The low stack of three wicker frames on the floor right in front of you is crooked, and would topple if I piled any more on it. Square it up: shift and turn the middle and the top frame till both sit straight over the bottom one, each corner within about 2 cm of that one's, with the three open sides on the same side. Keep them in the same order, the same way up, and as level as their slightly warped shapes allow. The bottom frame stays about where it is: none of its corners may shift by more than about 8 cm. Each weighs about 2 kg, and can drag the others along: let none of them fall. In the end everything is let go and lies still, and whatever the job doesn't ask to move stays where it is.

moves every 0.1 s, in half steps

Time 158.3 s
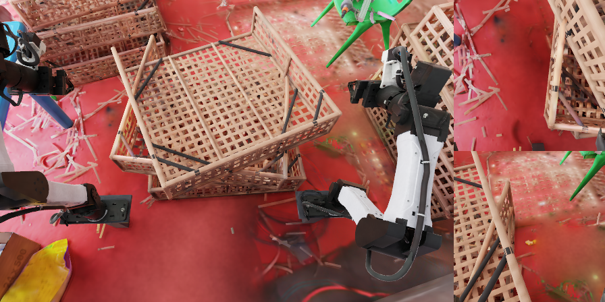C564 R603642373496554584600500505092 L384644367500588547600499502092

R483520483496486495460 L505518494497502500460
R467540467493472490460 L512536489493504500460
R465538469494470492475 L509532489494502499476
R457530464499462488493 L514526485497504502493
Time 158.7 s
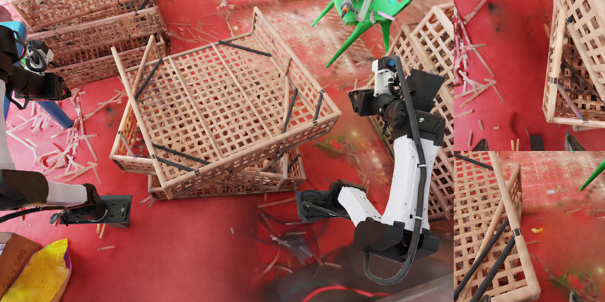C564 R600649369489559580599499514048 L385650366502591542600498501048

R452536461498458487500 L515528484500504503500
R458534466497464490500 L514522485
R455534466499460488500 L514526485497504502500
R449538460499456488500 L514532485497504502500
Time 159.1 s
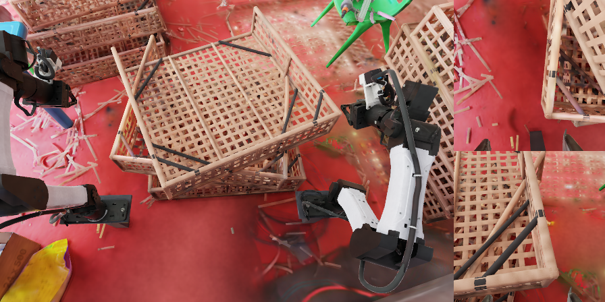C564 R594655362479562576595494531047 L387656364502592538600498498046

R457534467500462490500 L511526487
R455532466502460489500 L511528485498504501500
R449538460499456488500 L514530485497504502500
R455532466499462491500 L512524486
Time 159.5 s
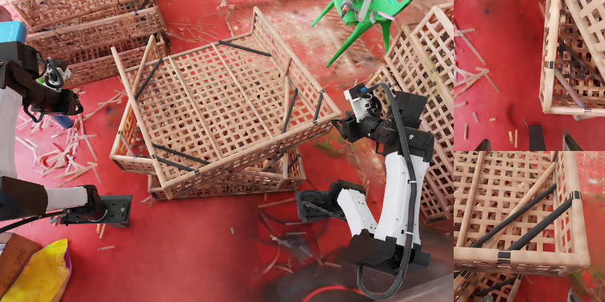C564 R588662356470566568588491547047 L389663361503594534600498496046

R454534464499458488500 L513528488497504502500
R450540457499456488500 L514532485497504502500
R457534464500462490500 L512526486
R457534464500462490500 L511528487498502501500
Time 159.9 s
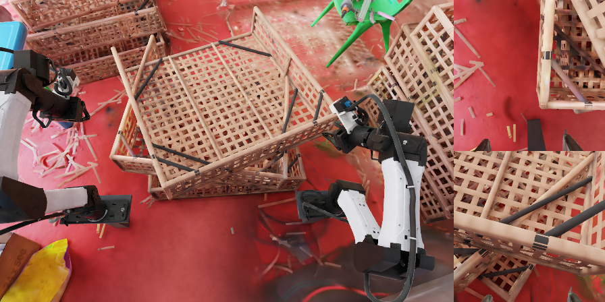C564 R582669350462570560577488563047 L391669359504595530600498494046

R452540458497458490500 L513532488498502501500
R461536464497466492500 L512526489
R464538464497466490500 L513530488496504501500
R460544458496462488500 L512534486496504501500
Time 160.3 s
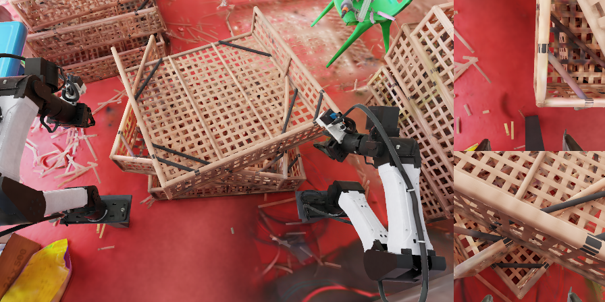C564 R575675344454574549562488578047 L393675357505597525600497492046

R469538463497468490500 L511528487
R470540462496470488500 L512528489498504501500
R465546459495466486500 L513532488498504501500
R471538467496472491500 L512528489
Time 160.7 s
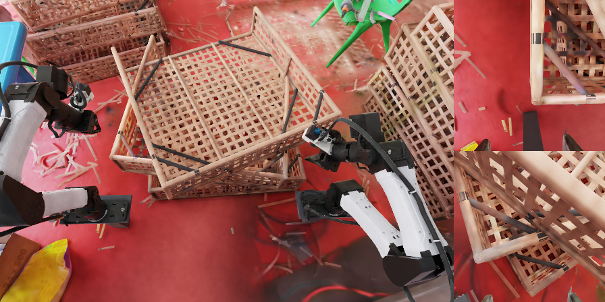C564 R569682337450578537545487588047 L395681355506597522599496490046

R475538472496476491500 L512528489498502501500
R473536473497478492500 L512526489498502501500
R471536469497478492500 L511528487497502502500
R483522483498488494500 L507516493
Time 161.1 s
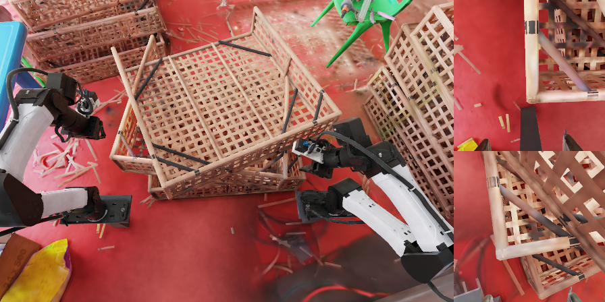C564 R564689331449583525527488596047 L397687353506598517599496488046

R487518489498492497500 L506512495501502502500
R487518489498492497500 L506512498
R485520486498490497500 L506514495500502500500
R486518488498492497500 L505510496
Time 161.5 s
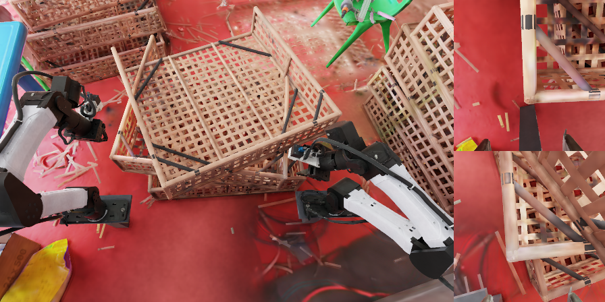C564 R563691328450584521521488597047 L398690352506599515599496488046

R487516492496494498500 L506508498
R488514494496494498500 L506508498
R489514491496494498500 L505508496501502502500
R489516491496494498500 L503508498
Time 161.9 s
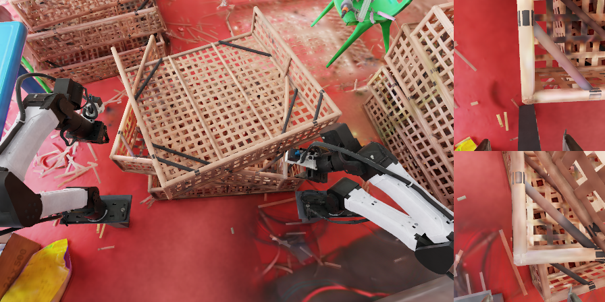C564 R561694327450585518515489598047 L398692351506599514599496487046

R490514493496496498500 L504506499
R493510497
R494506499
R496504501
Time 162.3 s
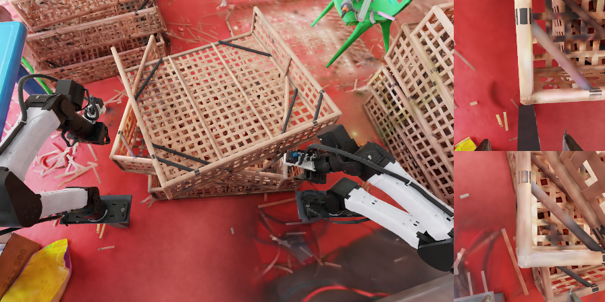C564 R560695326451585516514489598047 L399693351506599514599496487046

R496504501 L501496502
R497502500
R497502500
hold
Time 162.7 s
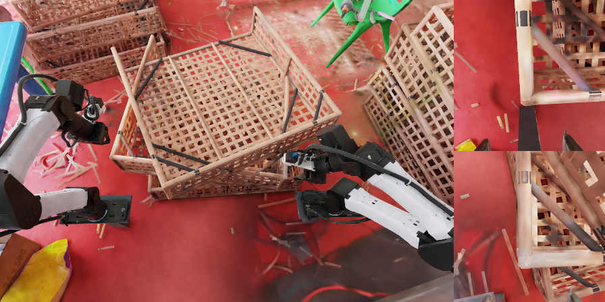C564 R560695326451585516514490598047 L399692351506599515599496487046

hold
hold
hold
hold
R484524502499498498500 L500530507
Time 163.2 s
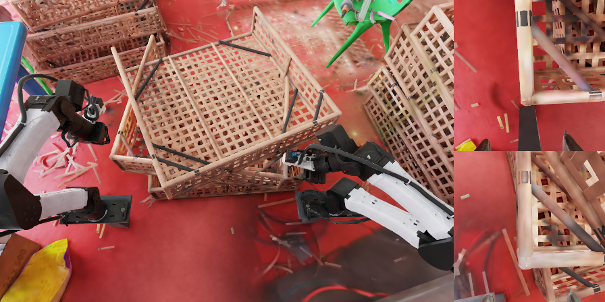C564 R559695326450585516514489598047 L399693351506598516599497487046

R467548506 L499558516498498501500
R478546501495502494500 L499554506494498502500
R483550500494506492500 L500562503491498501500
R473552507498506494500 L500570510494498502500
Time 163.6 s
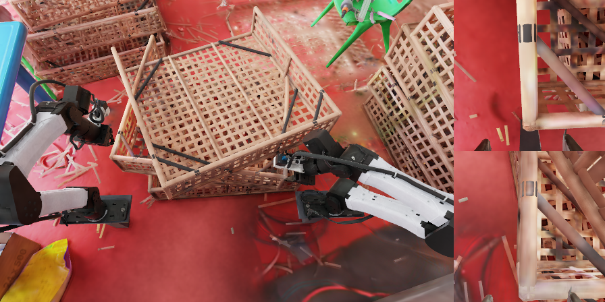C564 R553703327450585514511490599047 L399701355505598519599497487046

R473562507495504494500 L500580507494498502500
R481560504494506492500 L500576500491498501500
R491538504496506495500 L499550496491498501500
R491528504 L500542497491498501500
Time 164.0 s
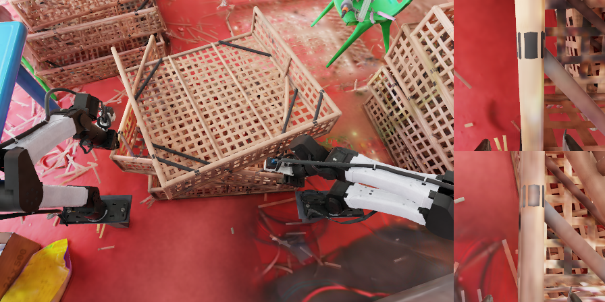C564 R549712327452587513511492599047 L399712356504598518599498488046

R489524508 L500538500
R489526505 L500540497494498502500
R497520502 L498530494493498500500
R497514502 L499526496
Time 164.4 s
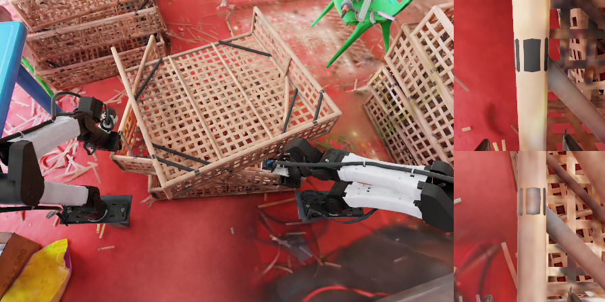C564 R547716328453588512512492599047 L399716356504598517599498488046

R495510504 L500524497
R494512505 L499526496
R495514504 L500528493
R495514504 L499526496
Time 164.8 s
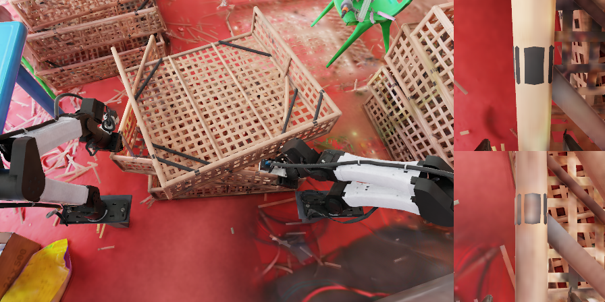C564 R546718328453587513512492599047 L399719357504598517599498489046

R495512504 L500524493
R500508503 L501518494
R504506502 L501514494
R506504501 L499510496
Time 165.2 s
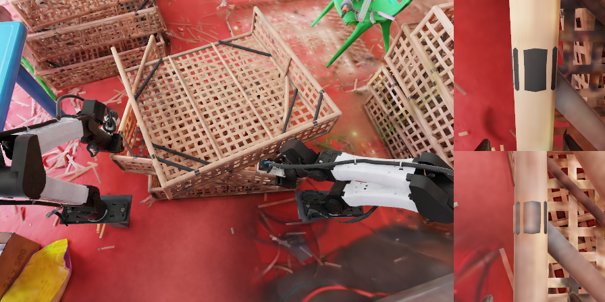C564 R545719329453587513512492599047 L399721357504598517599498489046

R506504501 L499510496
R506504501 L499510496
R506504501 L499510496
R506504501 L499506496
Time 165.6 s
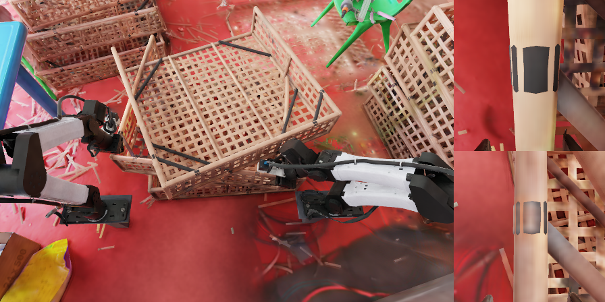C564 R545719329453587513512492599047 L399722356504599515599498489046

R504502499
R504502499
R504502499
R504502499
R504502499
R504502499
R504502499
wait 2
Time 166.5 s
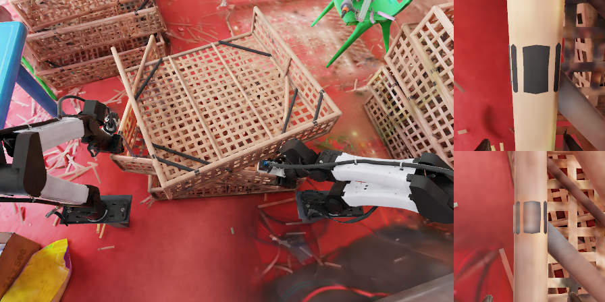C564 R545719329452587513512492599047 L399722356504599515599498489046

hold
R502502499500500497460 L500500500500500500460
R500502500500500497460 L500500500500500500460
R502504496499498498476 L500500500500500500478
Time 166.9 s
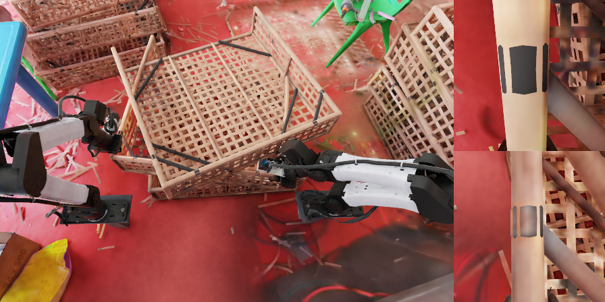C564 R544719329452587514514492599020 L400722356505599515599497488019

R503504500500498497481 L496500501501500502481
R504504499500496497481 L496500501501500502481
R503504498500496497481 L496500501501500502481
R498496501499496498490 L498484504
R496486505496496498490 L500470507
R495486506 L501470512
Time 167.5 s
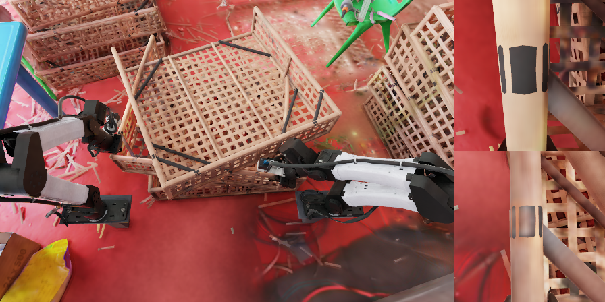C564 R544719329453587512514494599020 L400722356505599515599497488019

R495486506 L501470514
R493488507 L500470517
R493488507 L500470517
R493488507 L500470517
R493488507 L498470518
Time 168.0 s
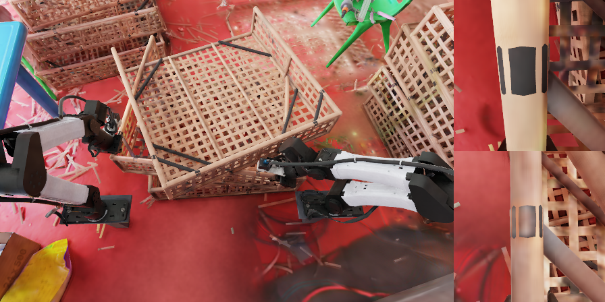C564 R545719329454588511513494599020 L401722355505599514599497488019

R493488507 L498470518506500501490
R490488507 L498470521507500503490
R490490507504498505490 L496470522508500501490
R490490507504498505490 L495470524508500501490
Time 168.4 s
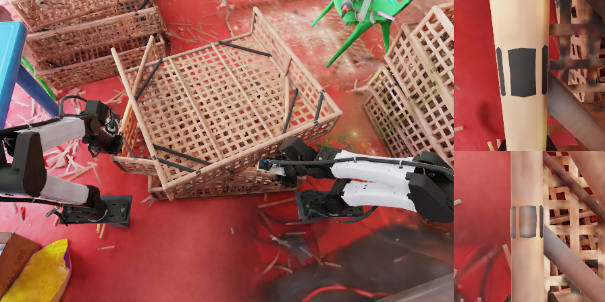C564 R545719329455589510512495599020 L401722355505599513599497488019

R492492506 L495470524508500501490
R492492506 L495470524508500501490
R492492506 L495470524508500501490
R492492506 L495470524508500501490
R494492505 L495470524508500501490
R494492505 L495470524508500501490
R494492505 L495470524508500501490
R494492505 L495470524508500501490
R494492505 L495470524508500501490
R494494505 L495470524508500501490
R494494505 L495470524508500501490
R494494505 L495470524508500501490
R494494505 L495470524508500501490
R495494504 L495470524508500501490
R495494504 L495470524508500501490
R495494504 L495470524508500501490
R495494504 L495470524508500501490
R495494504 L495470524508500501490
R495494504 L495470524508500501490
R495494504 L495470524508500501490
R495496504 L495472524508500501490
R495496504 L495472524508500501490
R495496504 L495472524508500501490
R497496502 L495472524508500501490
R497496502 L495472524508500501490
R497496502 L495472524508500501490
R497496502 L495472524508500501490
R497496502 L495472524508500501490
R497496502 L495472524508500501490
R497496502 L495472524508500501490
R500490510505500504490 L503470518508498501490
R501486519508500504490 L511470515508498501490
R504480526510500507490 L519468509509496499490
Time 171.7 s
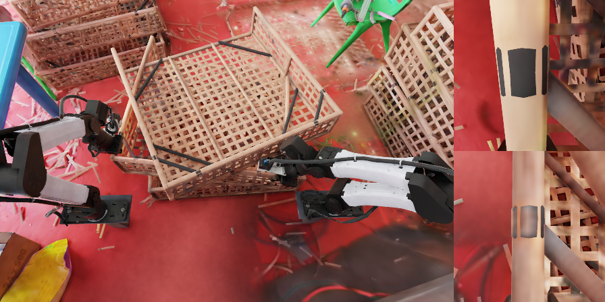C564 R546718329454588509511496599020 L401721355504599512599497488019

R509474533513500508490 L524468502509494499490
R512470543517500510490 L532468497509494496490
R513466552521502509490 L538468495511494495490
R516470553521502509490 L541472492513492493490
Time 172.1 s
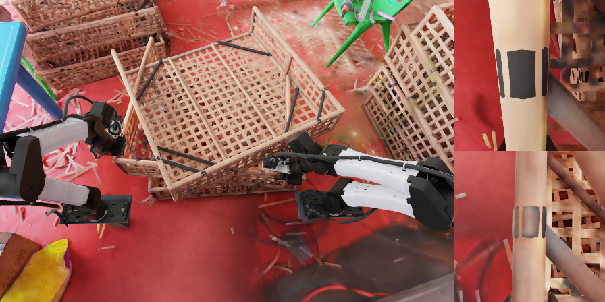C564 R549718330453588506507497600020 L404721352502599511600498491019

R519470553523502508490 L543474488511492492490
R521472554523500508490 L545474487511492492490
R521472554523500508490 L547474486510492490490
R523472555523500508490 L550476484510490490490
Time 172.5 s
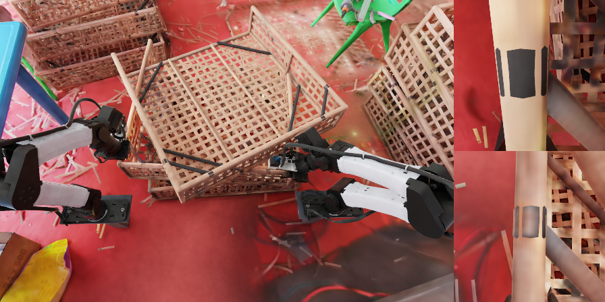C564 R555718331452588504503497600020 L409720348501599511600500495019

R525474556522498506490 L550476484510490490490
R525472556522498506490 L552476483509490489490
R524472557522498506490 L553474484509490489490
R522472558521498505490 L553474484511490487490
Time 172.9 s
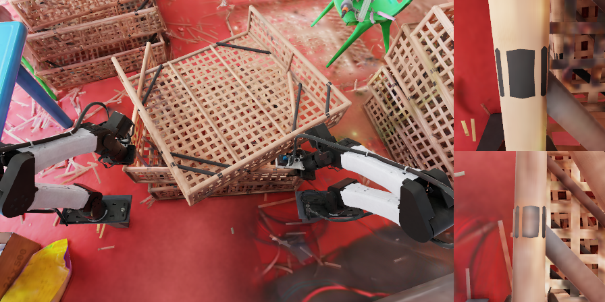C564 R561718333452587503498496600020 L414720343500599511600500500019

R523472560521498505490 L554474486511490487490
R522472561521498505490 L554474486509490486490
R520472562521498505490 L555474487509490486490
R520472562521498505490 L555474490509492486490
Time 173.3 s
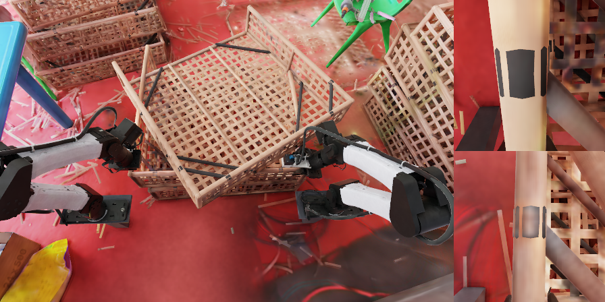C564 R565718334452588501495496600020 L418721339499599511600501503019

R520472565521498505490 L555472490508492484490
R517470564519498506490 L553472491508492484490
R513470562519498506490 L551472493508492484490
R510470562519498506490 L548472495508492484490
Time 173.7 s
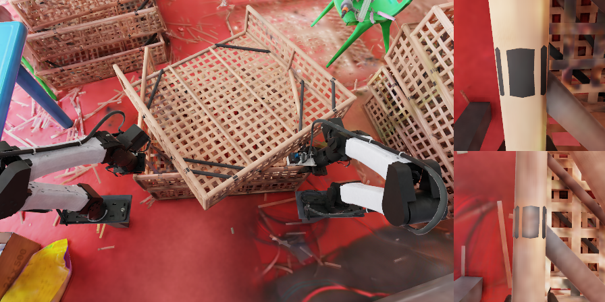C564 R570718336452588499491496600020 L423721336499599512600500506019

R508472559520500508490 L545472494505494484490
R500470554520502508490 L539472499505496484490
R495470551519502509490 L534472505505498484490
R490474541514504509490 L527476507505498486490
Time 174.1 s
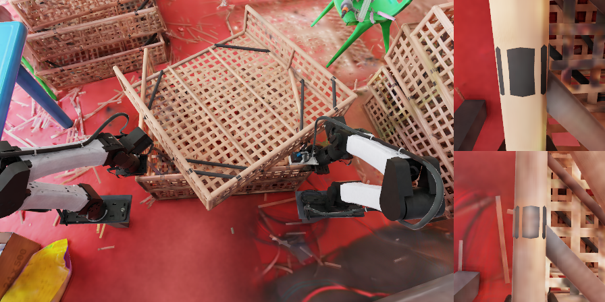C564 R572718337453588499489495599020 L425721334499599512600500508019

R489478535511504509490 L525478507505498486490
R489482530510504507490 L523480508505498486490
R489482530510504507490 L523480508505498486490
R488484524507504507490 L522482506505498486490
R488486518505504506490 L520486508505498486490
R489488513502504506490 L517488507506498488490
R488490511501504504490 L515490504505498489490
R488490511501504504490 L515490504505498489490
R491490511502504506490 L515490504505498489490
R491490511502504506490 L515488504505498489490
R488490511502504506490 L515488504505498489490
R488490511502504506490 L515488504505498489490
R488490511502504506490 L514488502503498490490
R490490510502504506490 L512490503501498492490
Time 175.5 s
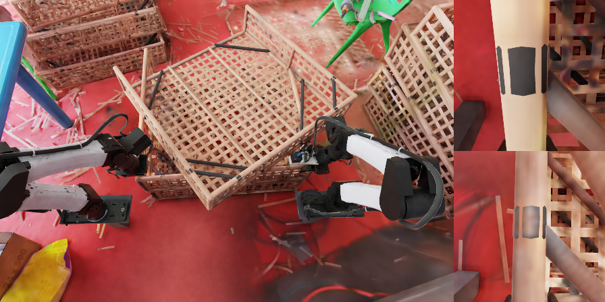C564 R572718337453588499489495599020 L425721334500599513600499508019

R490490510502504506490 L512490503501498492490
R488490511502504506490 L511490505503498493490
R488490511502504506490 L511490505503498493490
R491490511502504506490 L511490505503498493490
R490490510502504506490 L511490505503498493490
R488490511502504506490 L511490505503498493490
R495498504500502503490 L506496501500498497490
R503506498500500500490 L498504497500500500490
R502506499500500500525 L499504498500500500525
R500506497500500500525 L498504497500500500525
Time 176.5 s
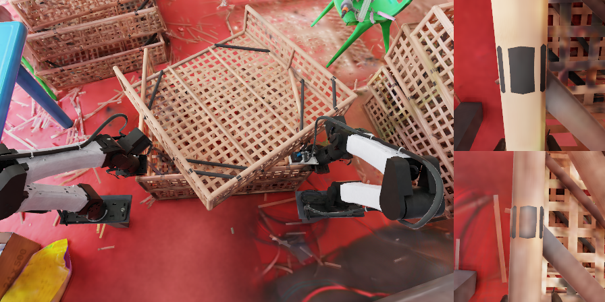C564 R572718338453588501487492599033 L426720335502599515600496509033

R500506493498502501519 L498506497498500501519
R499510481490508503500 L494514492495502506500
R497510482487512502500 L491518491493504507500
R497508482485514503500 L491518491493504507500
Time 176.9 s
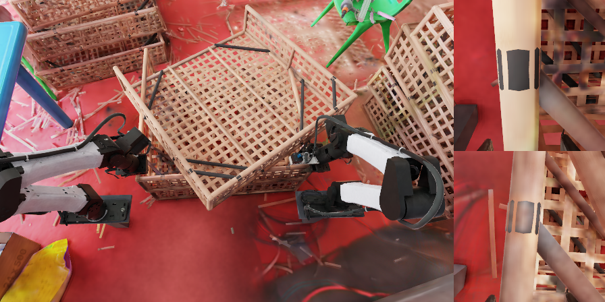C564 R572718339454589502483489598042 L426719335503599516599495510043

R509482481485514503500 L492500489493504507500
R520458480485514503500 L493478487495504506500
R526434478487514507500 L500456493
R528424480490514507500 L511438505508502497500
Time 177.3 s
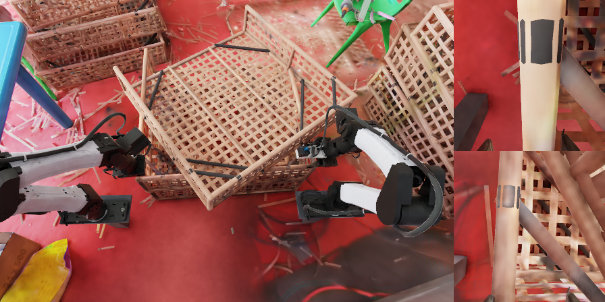C564 R576710341455589505486488598044 L424718332499599512600500510043

R524418475485516511500 L511432509511500495500
R517426458475518513500 L508430511515496497500
R513420471475524516500 L503426515518494497500
R510414483474530519500 L503422518522492499500
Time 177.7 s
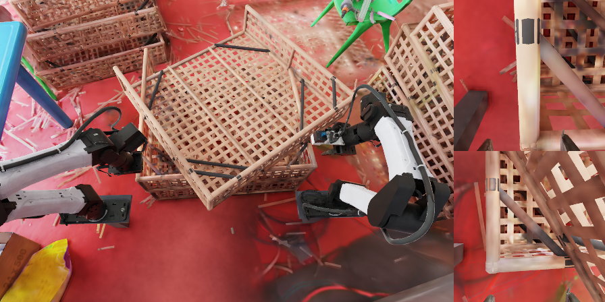C564 R584687346456589514494481598044 L425706332501599516600497510043

R507418500471538521500 L502418523524488500500
R502426513468544523500 L501416529526486501500
R499444530463550527516 L501416536528482502516
R496456542459556529516 L502418540528480502516
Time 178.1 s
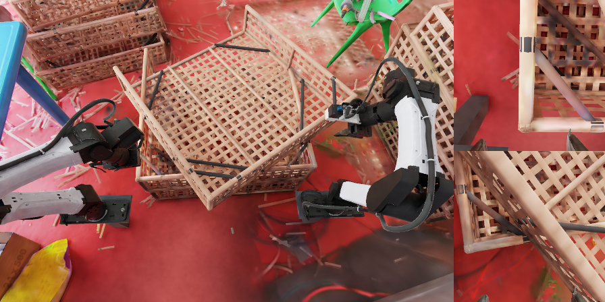C564 R589669356457587524508477597056 L425694334499597526599497515055

R491482546457556529508 L500426542527480503508
R487502544454556528500 L500436542524480502500
R485516538454552528500 L501446539521482505500
R483524545456548527500 L502452540516484505500
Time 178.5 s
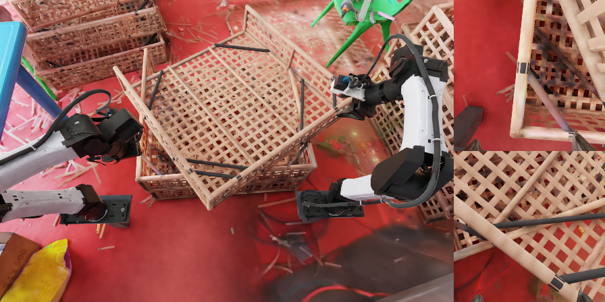C564 R592662369458585531528480594060 L426684340497593536597494523059

R482530547457548526500 L502452543516484505500
R482534550459546525500 L503452545516484505500
R482542550458546523500 L502456548515482507500
R483548552456544522500 L504460549515480507500
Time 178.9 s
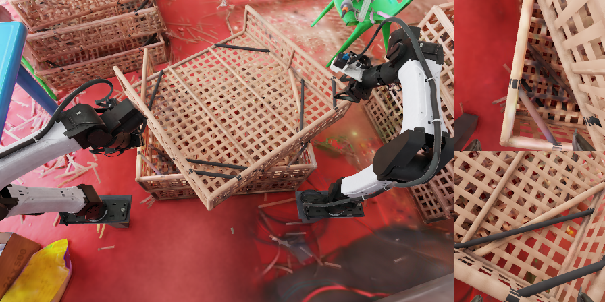C564 R592659384459583537542481589060 L429678345494591541596494528059

R482554550456542522500 L502464550512480506500
R482558550458542520500 L500468552512480506500
R482562550460540519500 L501470556509480506500
R480566551460540519500 L503472555507480507500
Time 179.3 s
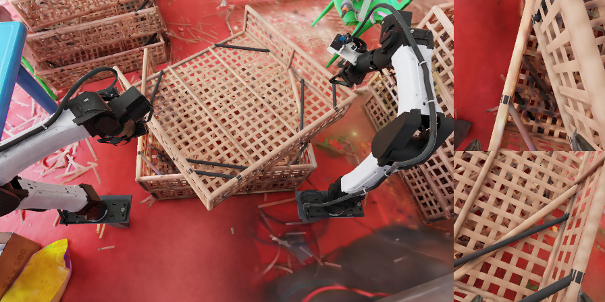C564 R592659397461582541552483584060 L431674351490590543593494535059

R481570553458538518500 L504476556507480507500
R481572553458538518500 L505480555506480508500
R481572553460538516500 L504484556506480508500
R481574553463538517500 L507486557503480508500
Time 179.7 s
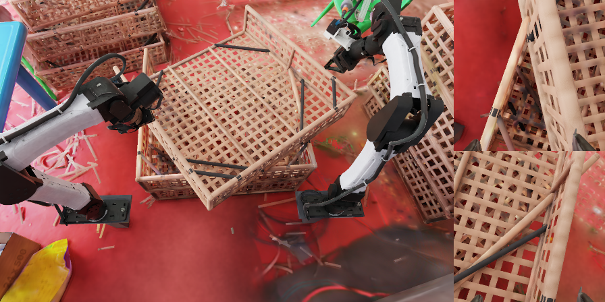C564 R591660413465582545563485576060 L434672360483589543590495544059

R483576554463538517500 L508488559503480508500
R484578549462536515500 L507490557502482506500
R484578526462532515500 L502494543502486506500
R483580515462528515500 L500494537502488506500
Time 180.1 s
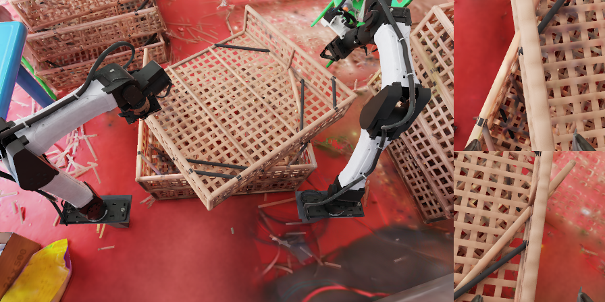C564 R591660425468581549570486570060 L437671367480589541586497551059

R483578510462526515500 L497494534502488506500
R481578511462524515500 L499494536502488506500
R481586504459524515500 L496496532502490506500
R480586497461522514500 L496496528502490506500
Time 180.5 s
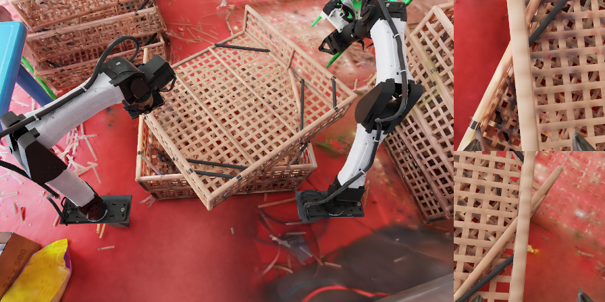C564 R591660432470581551574486566060 L438671371478589539584497554059

R481584491461520514500 L495496524502492506500
R482582488461518514500 L494496522503492508500
R483584490463518514500 L494498522503492508500
R483586490463518514500 L492498523502492506500
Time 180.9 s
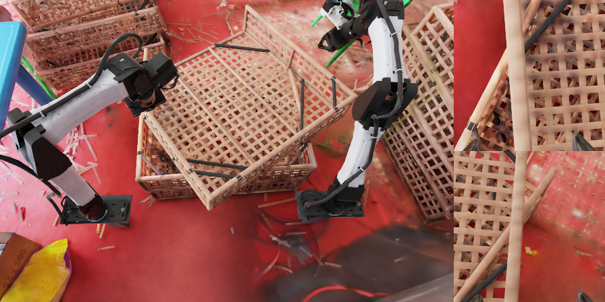C564 R591660435471581552576487563060 L439670373476589539583498556059

R482586488462518513500 L492498523502494506500
R481584487462516513500 L491498519502494506500
R480586480461514514500 L491498514502496506500
R481586474461514514500 L491498511502496506500
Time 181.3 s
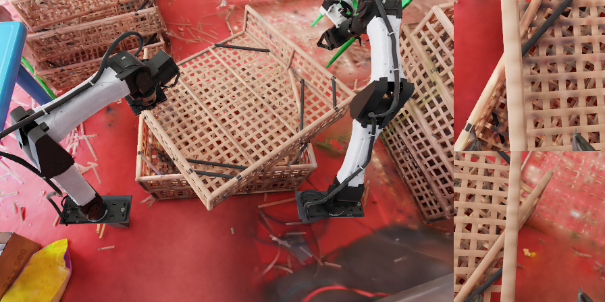C564 R591660437472581552577487562060 L439670374476589538582498557059

R481584474462514513500 L491498511502496506500
R482584471462514513500 L489498513502496506500
R482584471462514513500 L489498513502496506500
R485578476467512512500 L491500509
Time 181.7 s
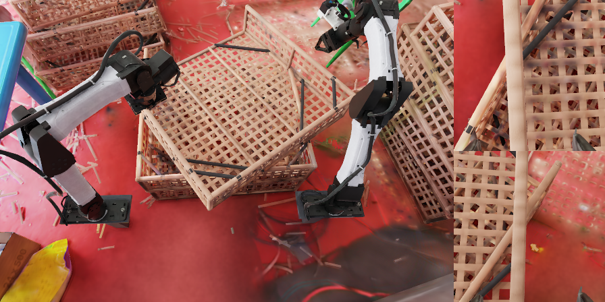C564 R590665435471584547579493561060 L439670375474589538582499558059

R491560484475510510500 L495498506
R496534491486508508500 L498498504
R497510492494504505500
R498498497
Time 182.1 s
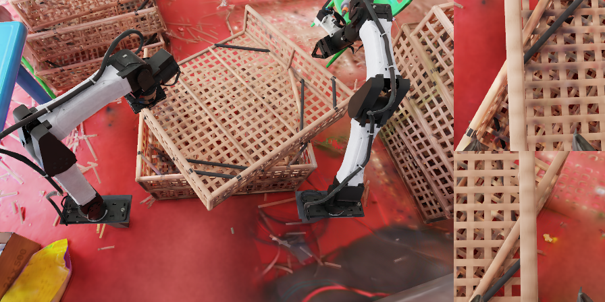C564 R589671433471587540581500558060 L438670375472588539581500558059

R498496497
R497494500
R497496500
R498496501
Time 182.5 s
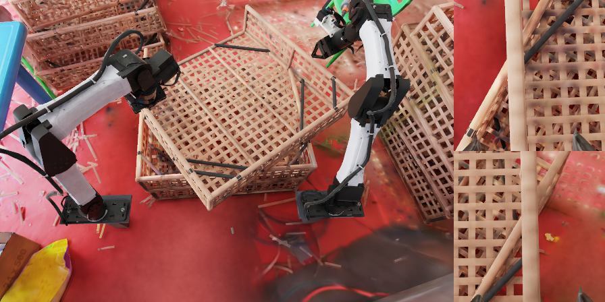C564 R589671433470587540581501558060 L438670375472588539581500558059

R498496501
R498496501
R500496500
R500496500
R500496500
R500526500 L496530498
R500556500 L494560495
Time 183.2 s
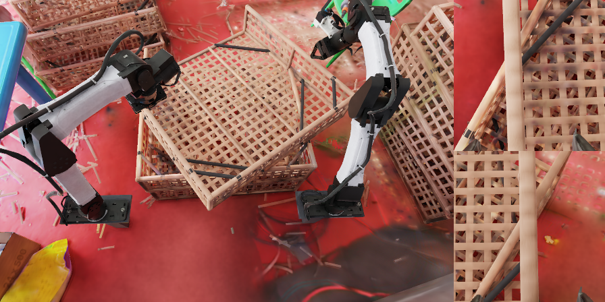C564 R589676434470587540581501558060 L438673376473588539581499558059

R501544492 L487558489497502502500
R501530487 L483554483
R500516497509500499500 L485548486
R500516493507500500500 L483544483
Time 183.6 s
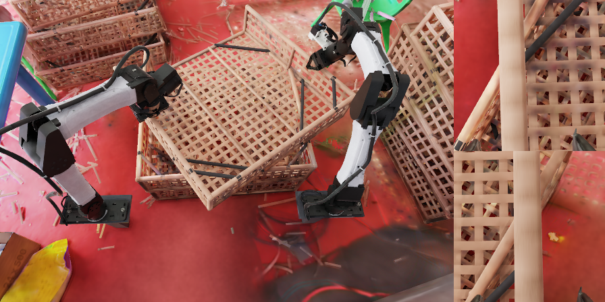C564 R588687433470587538581503558060 L437684375471588538581501559059

R501510492 L485528483
R501500492 L491514487
R501484494507500500500 L493502487503504498500
R502472496509500499500 L495498489503504498500
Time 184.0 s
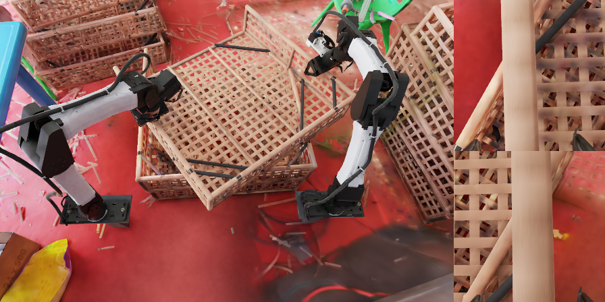C564 R588693432469588537581504558060 L436688374471588537581502559059

R502466499509500499460 L495494489503504498460
R503464500509500499460 L496492491503504498460
R503466500509500499461 L496492491502504499462
R503468500507500500479 L496492491502504499480
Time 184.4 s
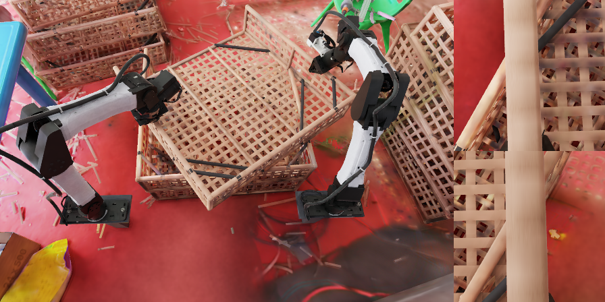C564 R589693432471588538582503558016 L436688374471588538581501559017

R498468497506498501485 L497492492502504499484
R498468497506498501485 L497492492502504499484
R499468498506498501485 L495492494502502499484
R498440501506498501490 L497468500
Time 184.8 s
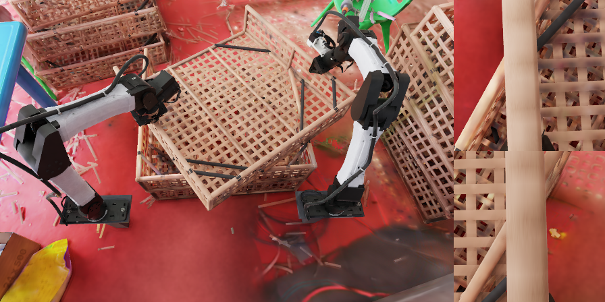C564 R589693431471588537582503558016 L436688374472588539582500558017

R496412508506498501490 L498444504
R497412520511498502490 L502444506
R494422544524500505490 L506448518509500496490
R491444549526500508490 L503456525513500498490
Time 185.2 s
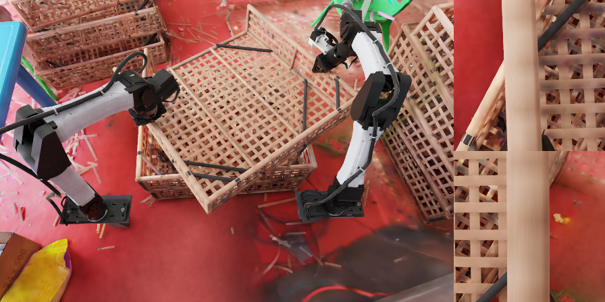C564 R590688427474592530581504558016 L436686371473590534582503557017

R490452544523500508490 L500458524513500501490
R492452543521500509490 L502458526514500499490
R492452543521500509490 L502458526514500499490
R492454540520500508490 L503462525514500499490
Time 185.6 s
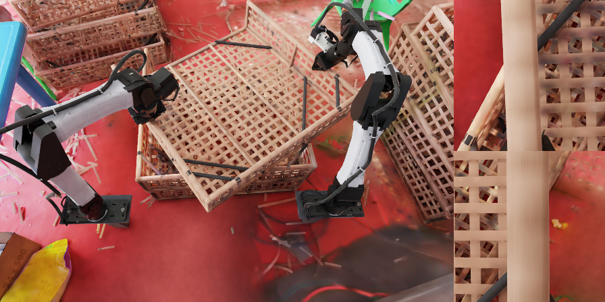C564 R589686428473590533581503559016 L436685372473590535582503558017

R492466530516500505490 L504470519512500499490
R496482518508500504490 L503482510
R499496506 L504494502
L506498498
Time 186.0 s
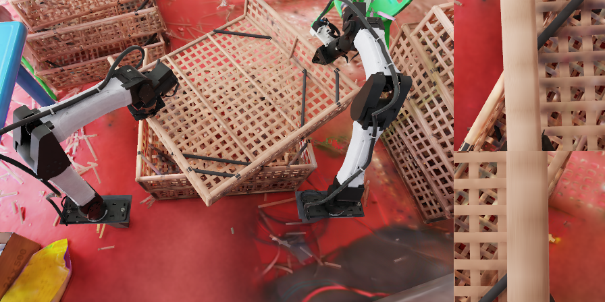C564 R588681433470587540581500559016 L435681375471587539581500558017

R499506498 L505500496
R498506497 L505500496
R499506498 L505500496
R499506498 L505500496
R499504498 L503500498
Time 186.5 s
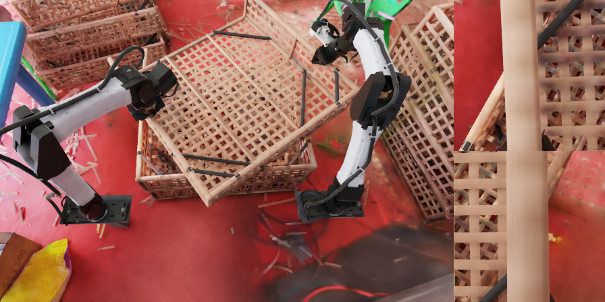C564 R588682433470587539581501559016 L435681374471588538581501558017

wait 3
R501504492498504501490 L495498506497504500490
R500510483496506501490 L491498514496506501490
R501516470493510500490 L486498522494512502490
R505516459493514500490 L485496531494514502490
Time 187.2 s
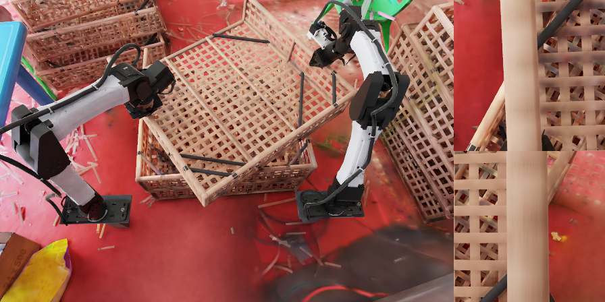C564 R587684432470588538581503558016 L433681375472588537582502558017

R512506445494518499490 L485494541494518499490
R519486437498522497490 L486492549497522500490
R518474433501524494490 L486490559497524500490
R515474432503524493490 L484492563496526501490
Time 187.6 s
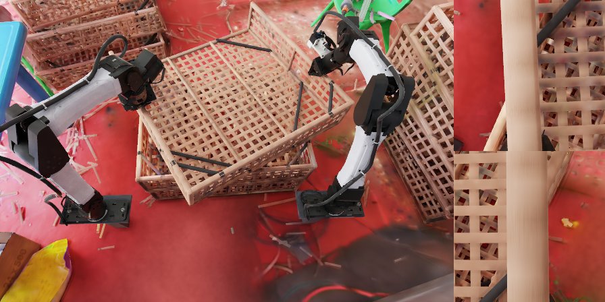C564 R586689424471589535586508550016 L428679382476590537587504549017

R513482429500526493490 L485496568496526501490
R512492427499526491490 L486506569493528500490
R509494424499528491490 L489512570493528500490
R508494423500528490490 L491514573494528499490
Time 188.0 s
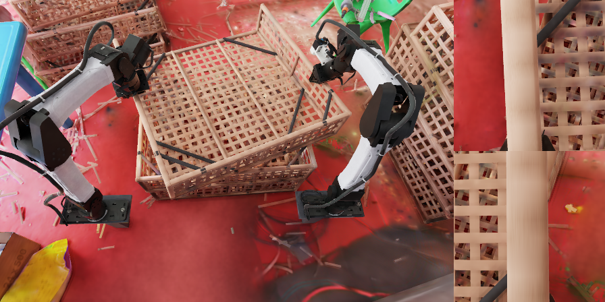C564 R586688415475589537591509541016 L424678391479590538592505540017

R507492424502528489490 L492516575496528498490
R505490425502528489490 L493516576497528500490
R503492429502528489490 L497518574497528500490
R500496431502528489490 L500522572497526500490
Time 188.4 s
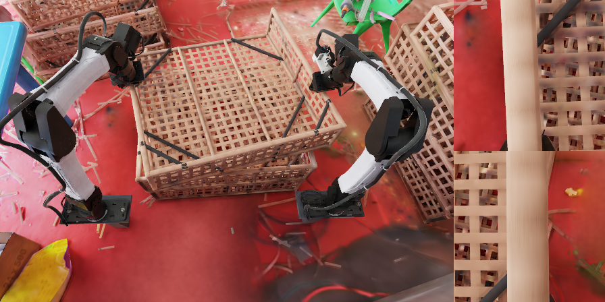C564 R584687404481590540596509527016 L421678403485591540596504526017

R504498450503520490490 L505522551497520500490
R504500455503518490490 L505524548497518500490
R504502458503518490490 L506524545497516500490
R505498459505518489490 L506524545499516498490
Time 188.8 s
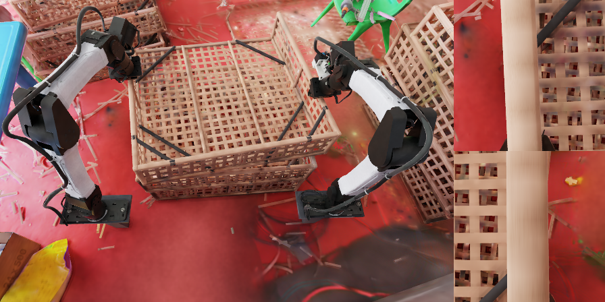C564 R582687398484590540598508520016 L419679409489591540598504519017

R506498464505516489490 L508524541499514498490
R508498467505514489490 L511522539500512500490
R509498471505514489490 L511520536500512500490
R508500474505512489490 L510522535500512500490
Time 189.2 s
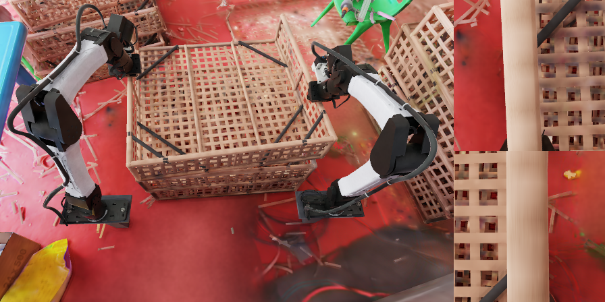C564 R580687394487590541599508515016 L418680413491591540599503514017

R508500474505512489490 L510520535500510500490
R508502474505512489490 L512520533500510500490
R508502474505512489490 L512520533500510500490
R509500479505510489490 L512518526500508500490
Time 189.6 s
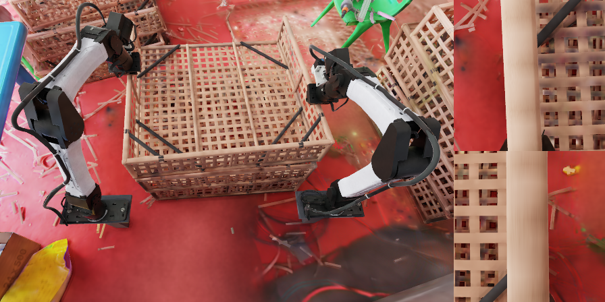C564 R579688392488590541599508512016 L418681415492591540599503511017

R513500483505508489490 L514518522500508500490
R515500487505508489490 L515516517
R516500488505506489490 L515516517
R516500488505506489490 L515516517
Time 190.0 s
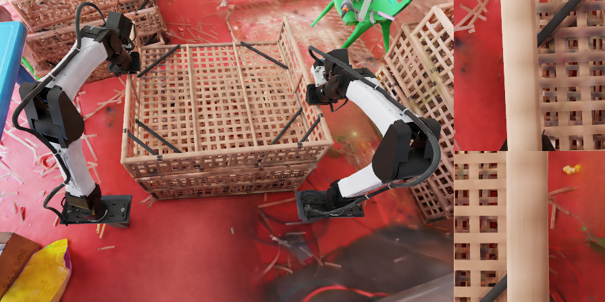C564 R579688391489590541599507511016 L418681416493591541599503510017

R516500488505506489490 L515518517
R517500493505506489490 L514516512
R513500498503504490490 L509510506
R511500502504502492490 L506504501
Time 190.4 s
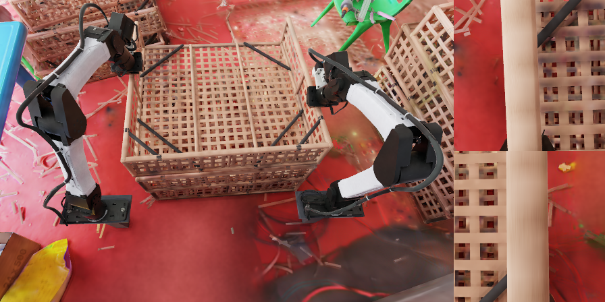C564 R580688389491590542599506509016 L419683418494591540600503508017

R510498503503500493490 L504500499
R510498503503500493490 L504498499
R508498504 L504498499
R507500503 L504498499
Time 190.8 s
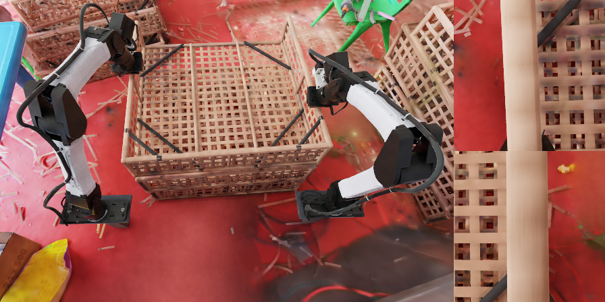C564 R580687389491590543599506509016 L419683418494591541600503508017

R507500503
R507502503
R506502501
R504502502
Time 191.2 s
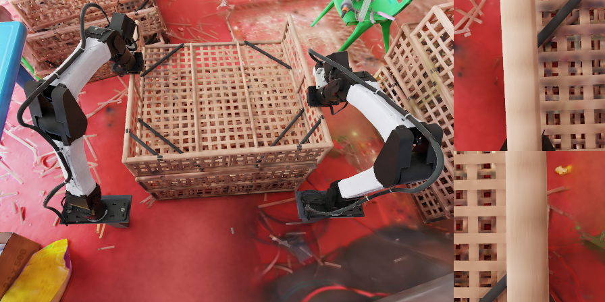C564 R580687390492590544600504509016 L419683418493591541600503508017

hold
hold
hold
hold
R500512493 L496512495
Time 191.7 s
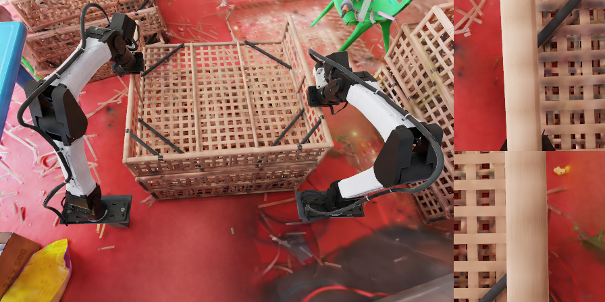C564 R581687390493590544600503508016 L419683418493591541600503508017

R502524486 L497526490
R502534479 L495540484
R502540469 L494548472
R501540464494498502490 L489546464
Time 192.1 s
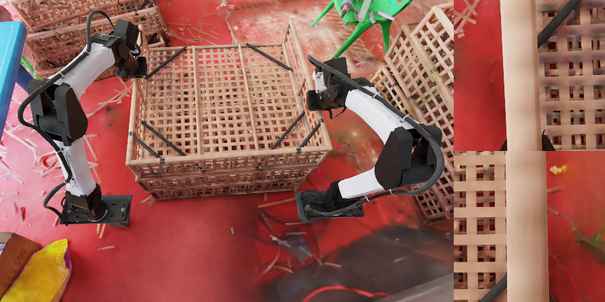C564 R582691389495589545600502507016 L421688419495591542600502507017

R498540467495496504490 L484538465
R499542464494496505490 L482538461
R500550458488496504490 L482548458492496503490
R500556458485496503490 L481554457488496504490
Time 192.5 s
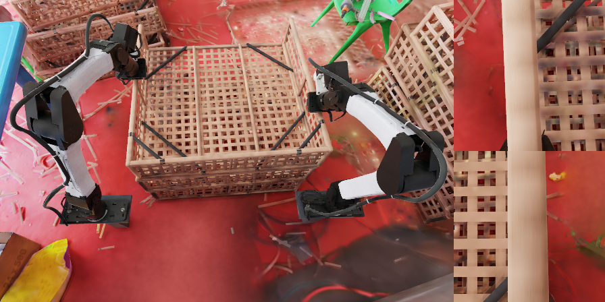C564 R582690388495586550600501508016 L421688418496588548600501507017

R498562457485496503490 L481564457484496505490
R500564458482496503490 L481566460481496504490
R500566458482496503490 L481568460480496502490
R497552468480496502490 L481554467480496502490
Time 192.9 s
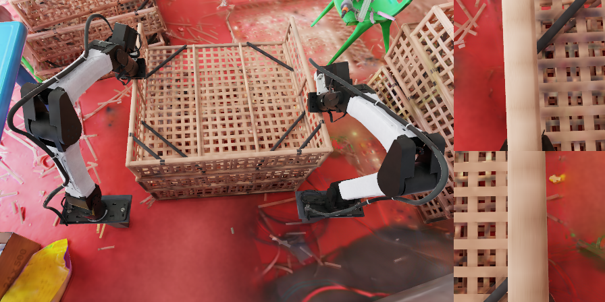C564 R582690388495586551600502508016 L421687418496587549600501507017

R495540476480496502490 L483538473480496502490
R496538478482496503490 L484536475480496502490
R495538479482496503490 L486536481482496503490
R498532487487498502490 L488526494490498500490
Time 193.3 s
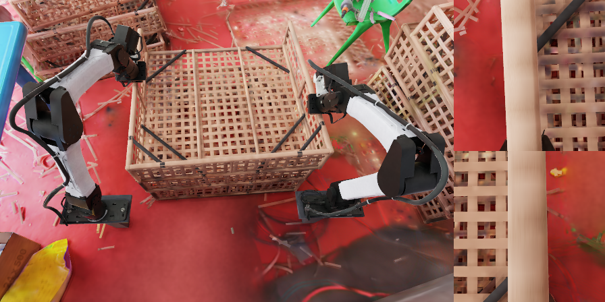C564 R582691387495587548600501508016 L420689415494590543600503508017

R497530490488498504490 L486520498494498499490
R497530490488498504490 L488520497
R497530490488498504490 L488520497
R496530491488498504490 L488520497
R496528491488498504490 L492520496
R496526491490498503490 L492518496
R496526491490498503490 L492518496
R496526491490498503490 L492518496
R496526491490498503490 L492518496
R496526491490498503490 L492518496
R496524491490498503490 L492518496
R496524491490498503490 L492518496
R496524491490498503490 L494516495
R497524492490498503490 L494516495
R497524492490498503490 L492516496
R496524491490498503490 L492516496
R498532487490498503490 L494526492
R500538483490498503490 L495534489
R502546476490498503490 L497544485
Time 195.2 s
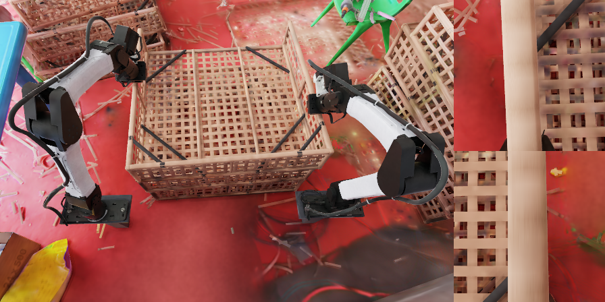C564 R582691387495587548600501509016 L421689415494590544600503508017

R503552470490498503490 L497552482492500503490
R503554470488498501540 L496552481491500504540
R503554470488498501540 L494550482489500505540
R505552466483500500532 L498548480486498505530
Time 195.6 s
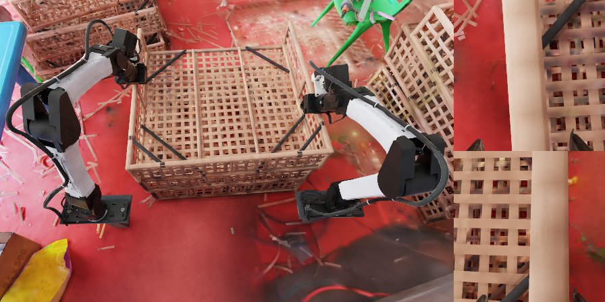C564 R579691388489585552599506512053 L420691415495589546600503505055

R520554463480506492507 L504536482490494503500
R525554462480506490500 L504534482490492500500
R527554463480508490500 L504534482490492500500
R527554463480508490500 L505530484492492499500
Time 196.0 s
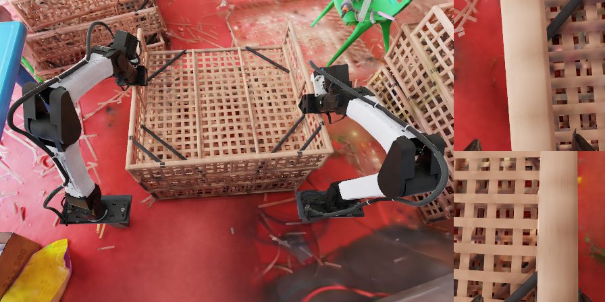C564 R578691388486585552599508513059 L419693415494590544600504505059

R527554463480508490500 L505518489494492499500
R527512466480508490500 L505476489494494499500
R527466468482508488500 L506434491494496499500
R523422481487506489500 L504396499
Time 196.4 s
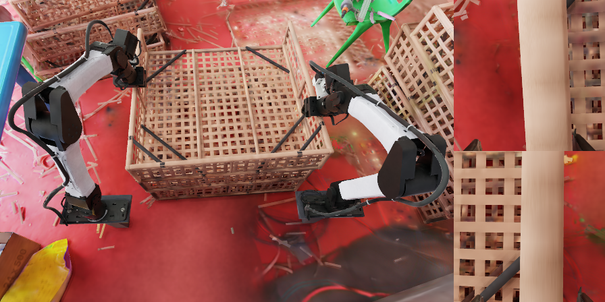C564 R581690382491590542599505511059 L418690411492593537600506507059

R513378508504504495500 L506366515514498495500
R521370509510504497500 L492372506516496495500
R534384495509504499500 L478380494516496495500
R554400479508502497500 L456388477516498495500
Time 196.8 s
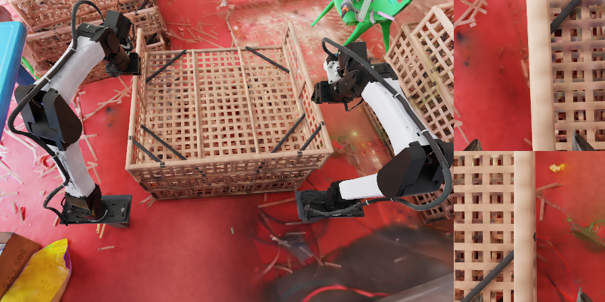C564 R585672383494590543600503509059 L417677411493592538600505507059

R564402469512500496500 L435378468523496494500
R555420467513498498500 L439386467525498494500
R539436472513494498500 L455408468522500496500
R522456476510492500500 L473444470513504498500
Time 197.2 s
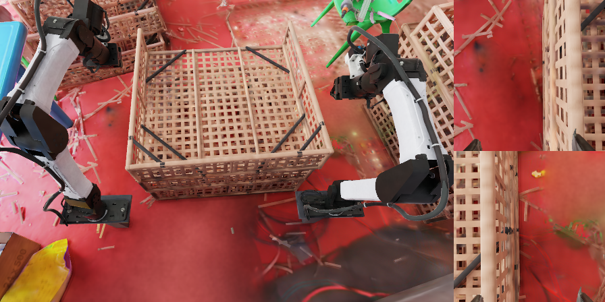C564 R596662380497588547600500507059 L407663407493588546599502511059

R516466478506494501500 L479466478508504497500
R510468480506494501500 L482470481508502497500
R507468483507496503500 L484462482509502499500
R504468482507496503500 L487458482512502499500
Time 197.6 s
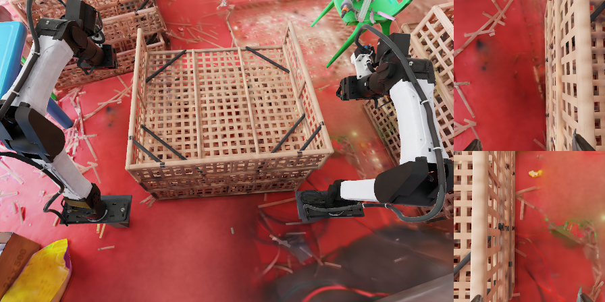C564 R599661378496588547600499509059 L405663406494589546599502510059

R504468482507498503500 L487458482512500499500
R504470482507498503500 L484460482510500497500
R504470482507498503500 L487462485510500497500
R499474486507498503500 L491466487509500499500
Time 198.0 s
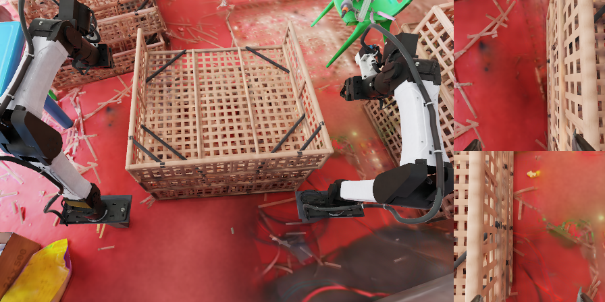C564 R601659377496588548600499510059 L402661405494588547599502510059

R496476488 L496468488509502499500
R492478489 L499470488509502499500
R492480489 L499470488509500499500
R493480490 L497470490509500499500
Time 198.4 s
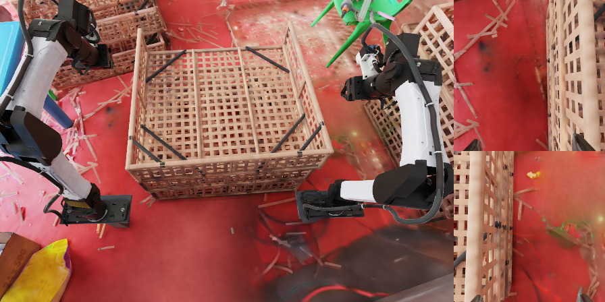C564 R601658377496587549599499511059 L402661404494588548600502510059

R493480490 L497468490509500499500
R494482492 L499474491507500500500
R495490494 L499484496
R498498497
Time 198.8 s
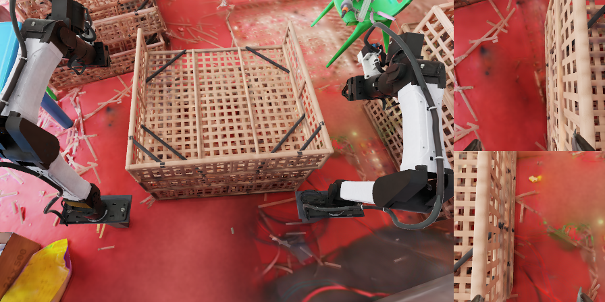C564 R601656376495586551599499511059 L402657403494586551600501510059

hold
hold
hold
hold
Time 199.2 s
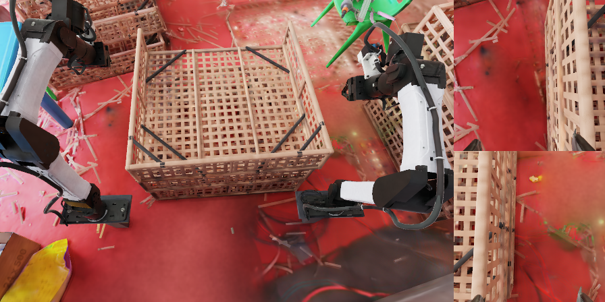C564 R601656376495586551599499511059 L402657403494586551600501510059

hold
hold
hold
hold
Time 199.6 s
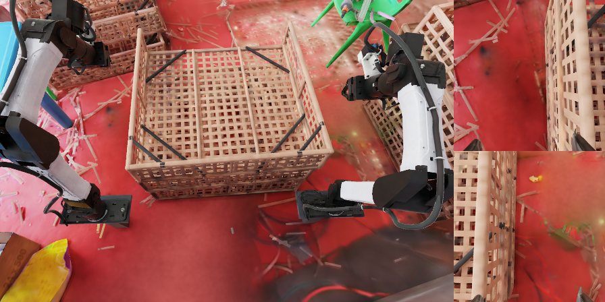C564 R601656375495586551599500511059 L402657403494586551600501510059

hold
hold
hold
hold
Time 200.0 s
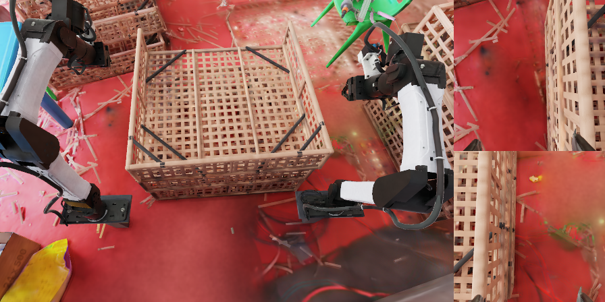C564 R601656375495586551599500511059 L402657403494586551600501510059

done
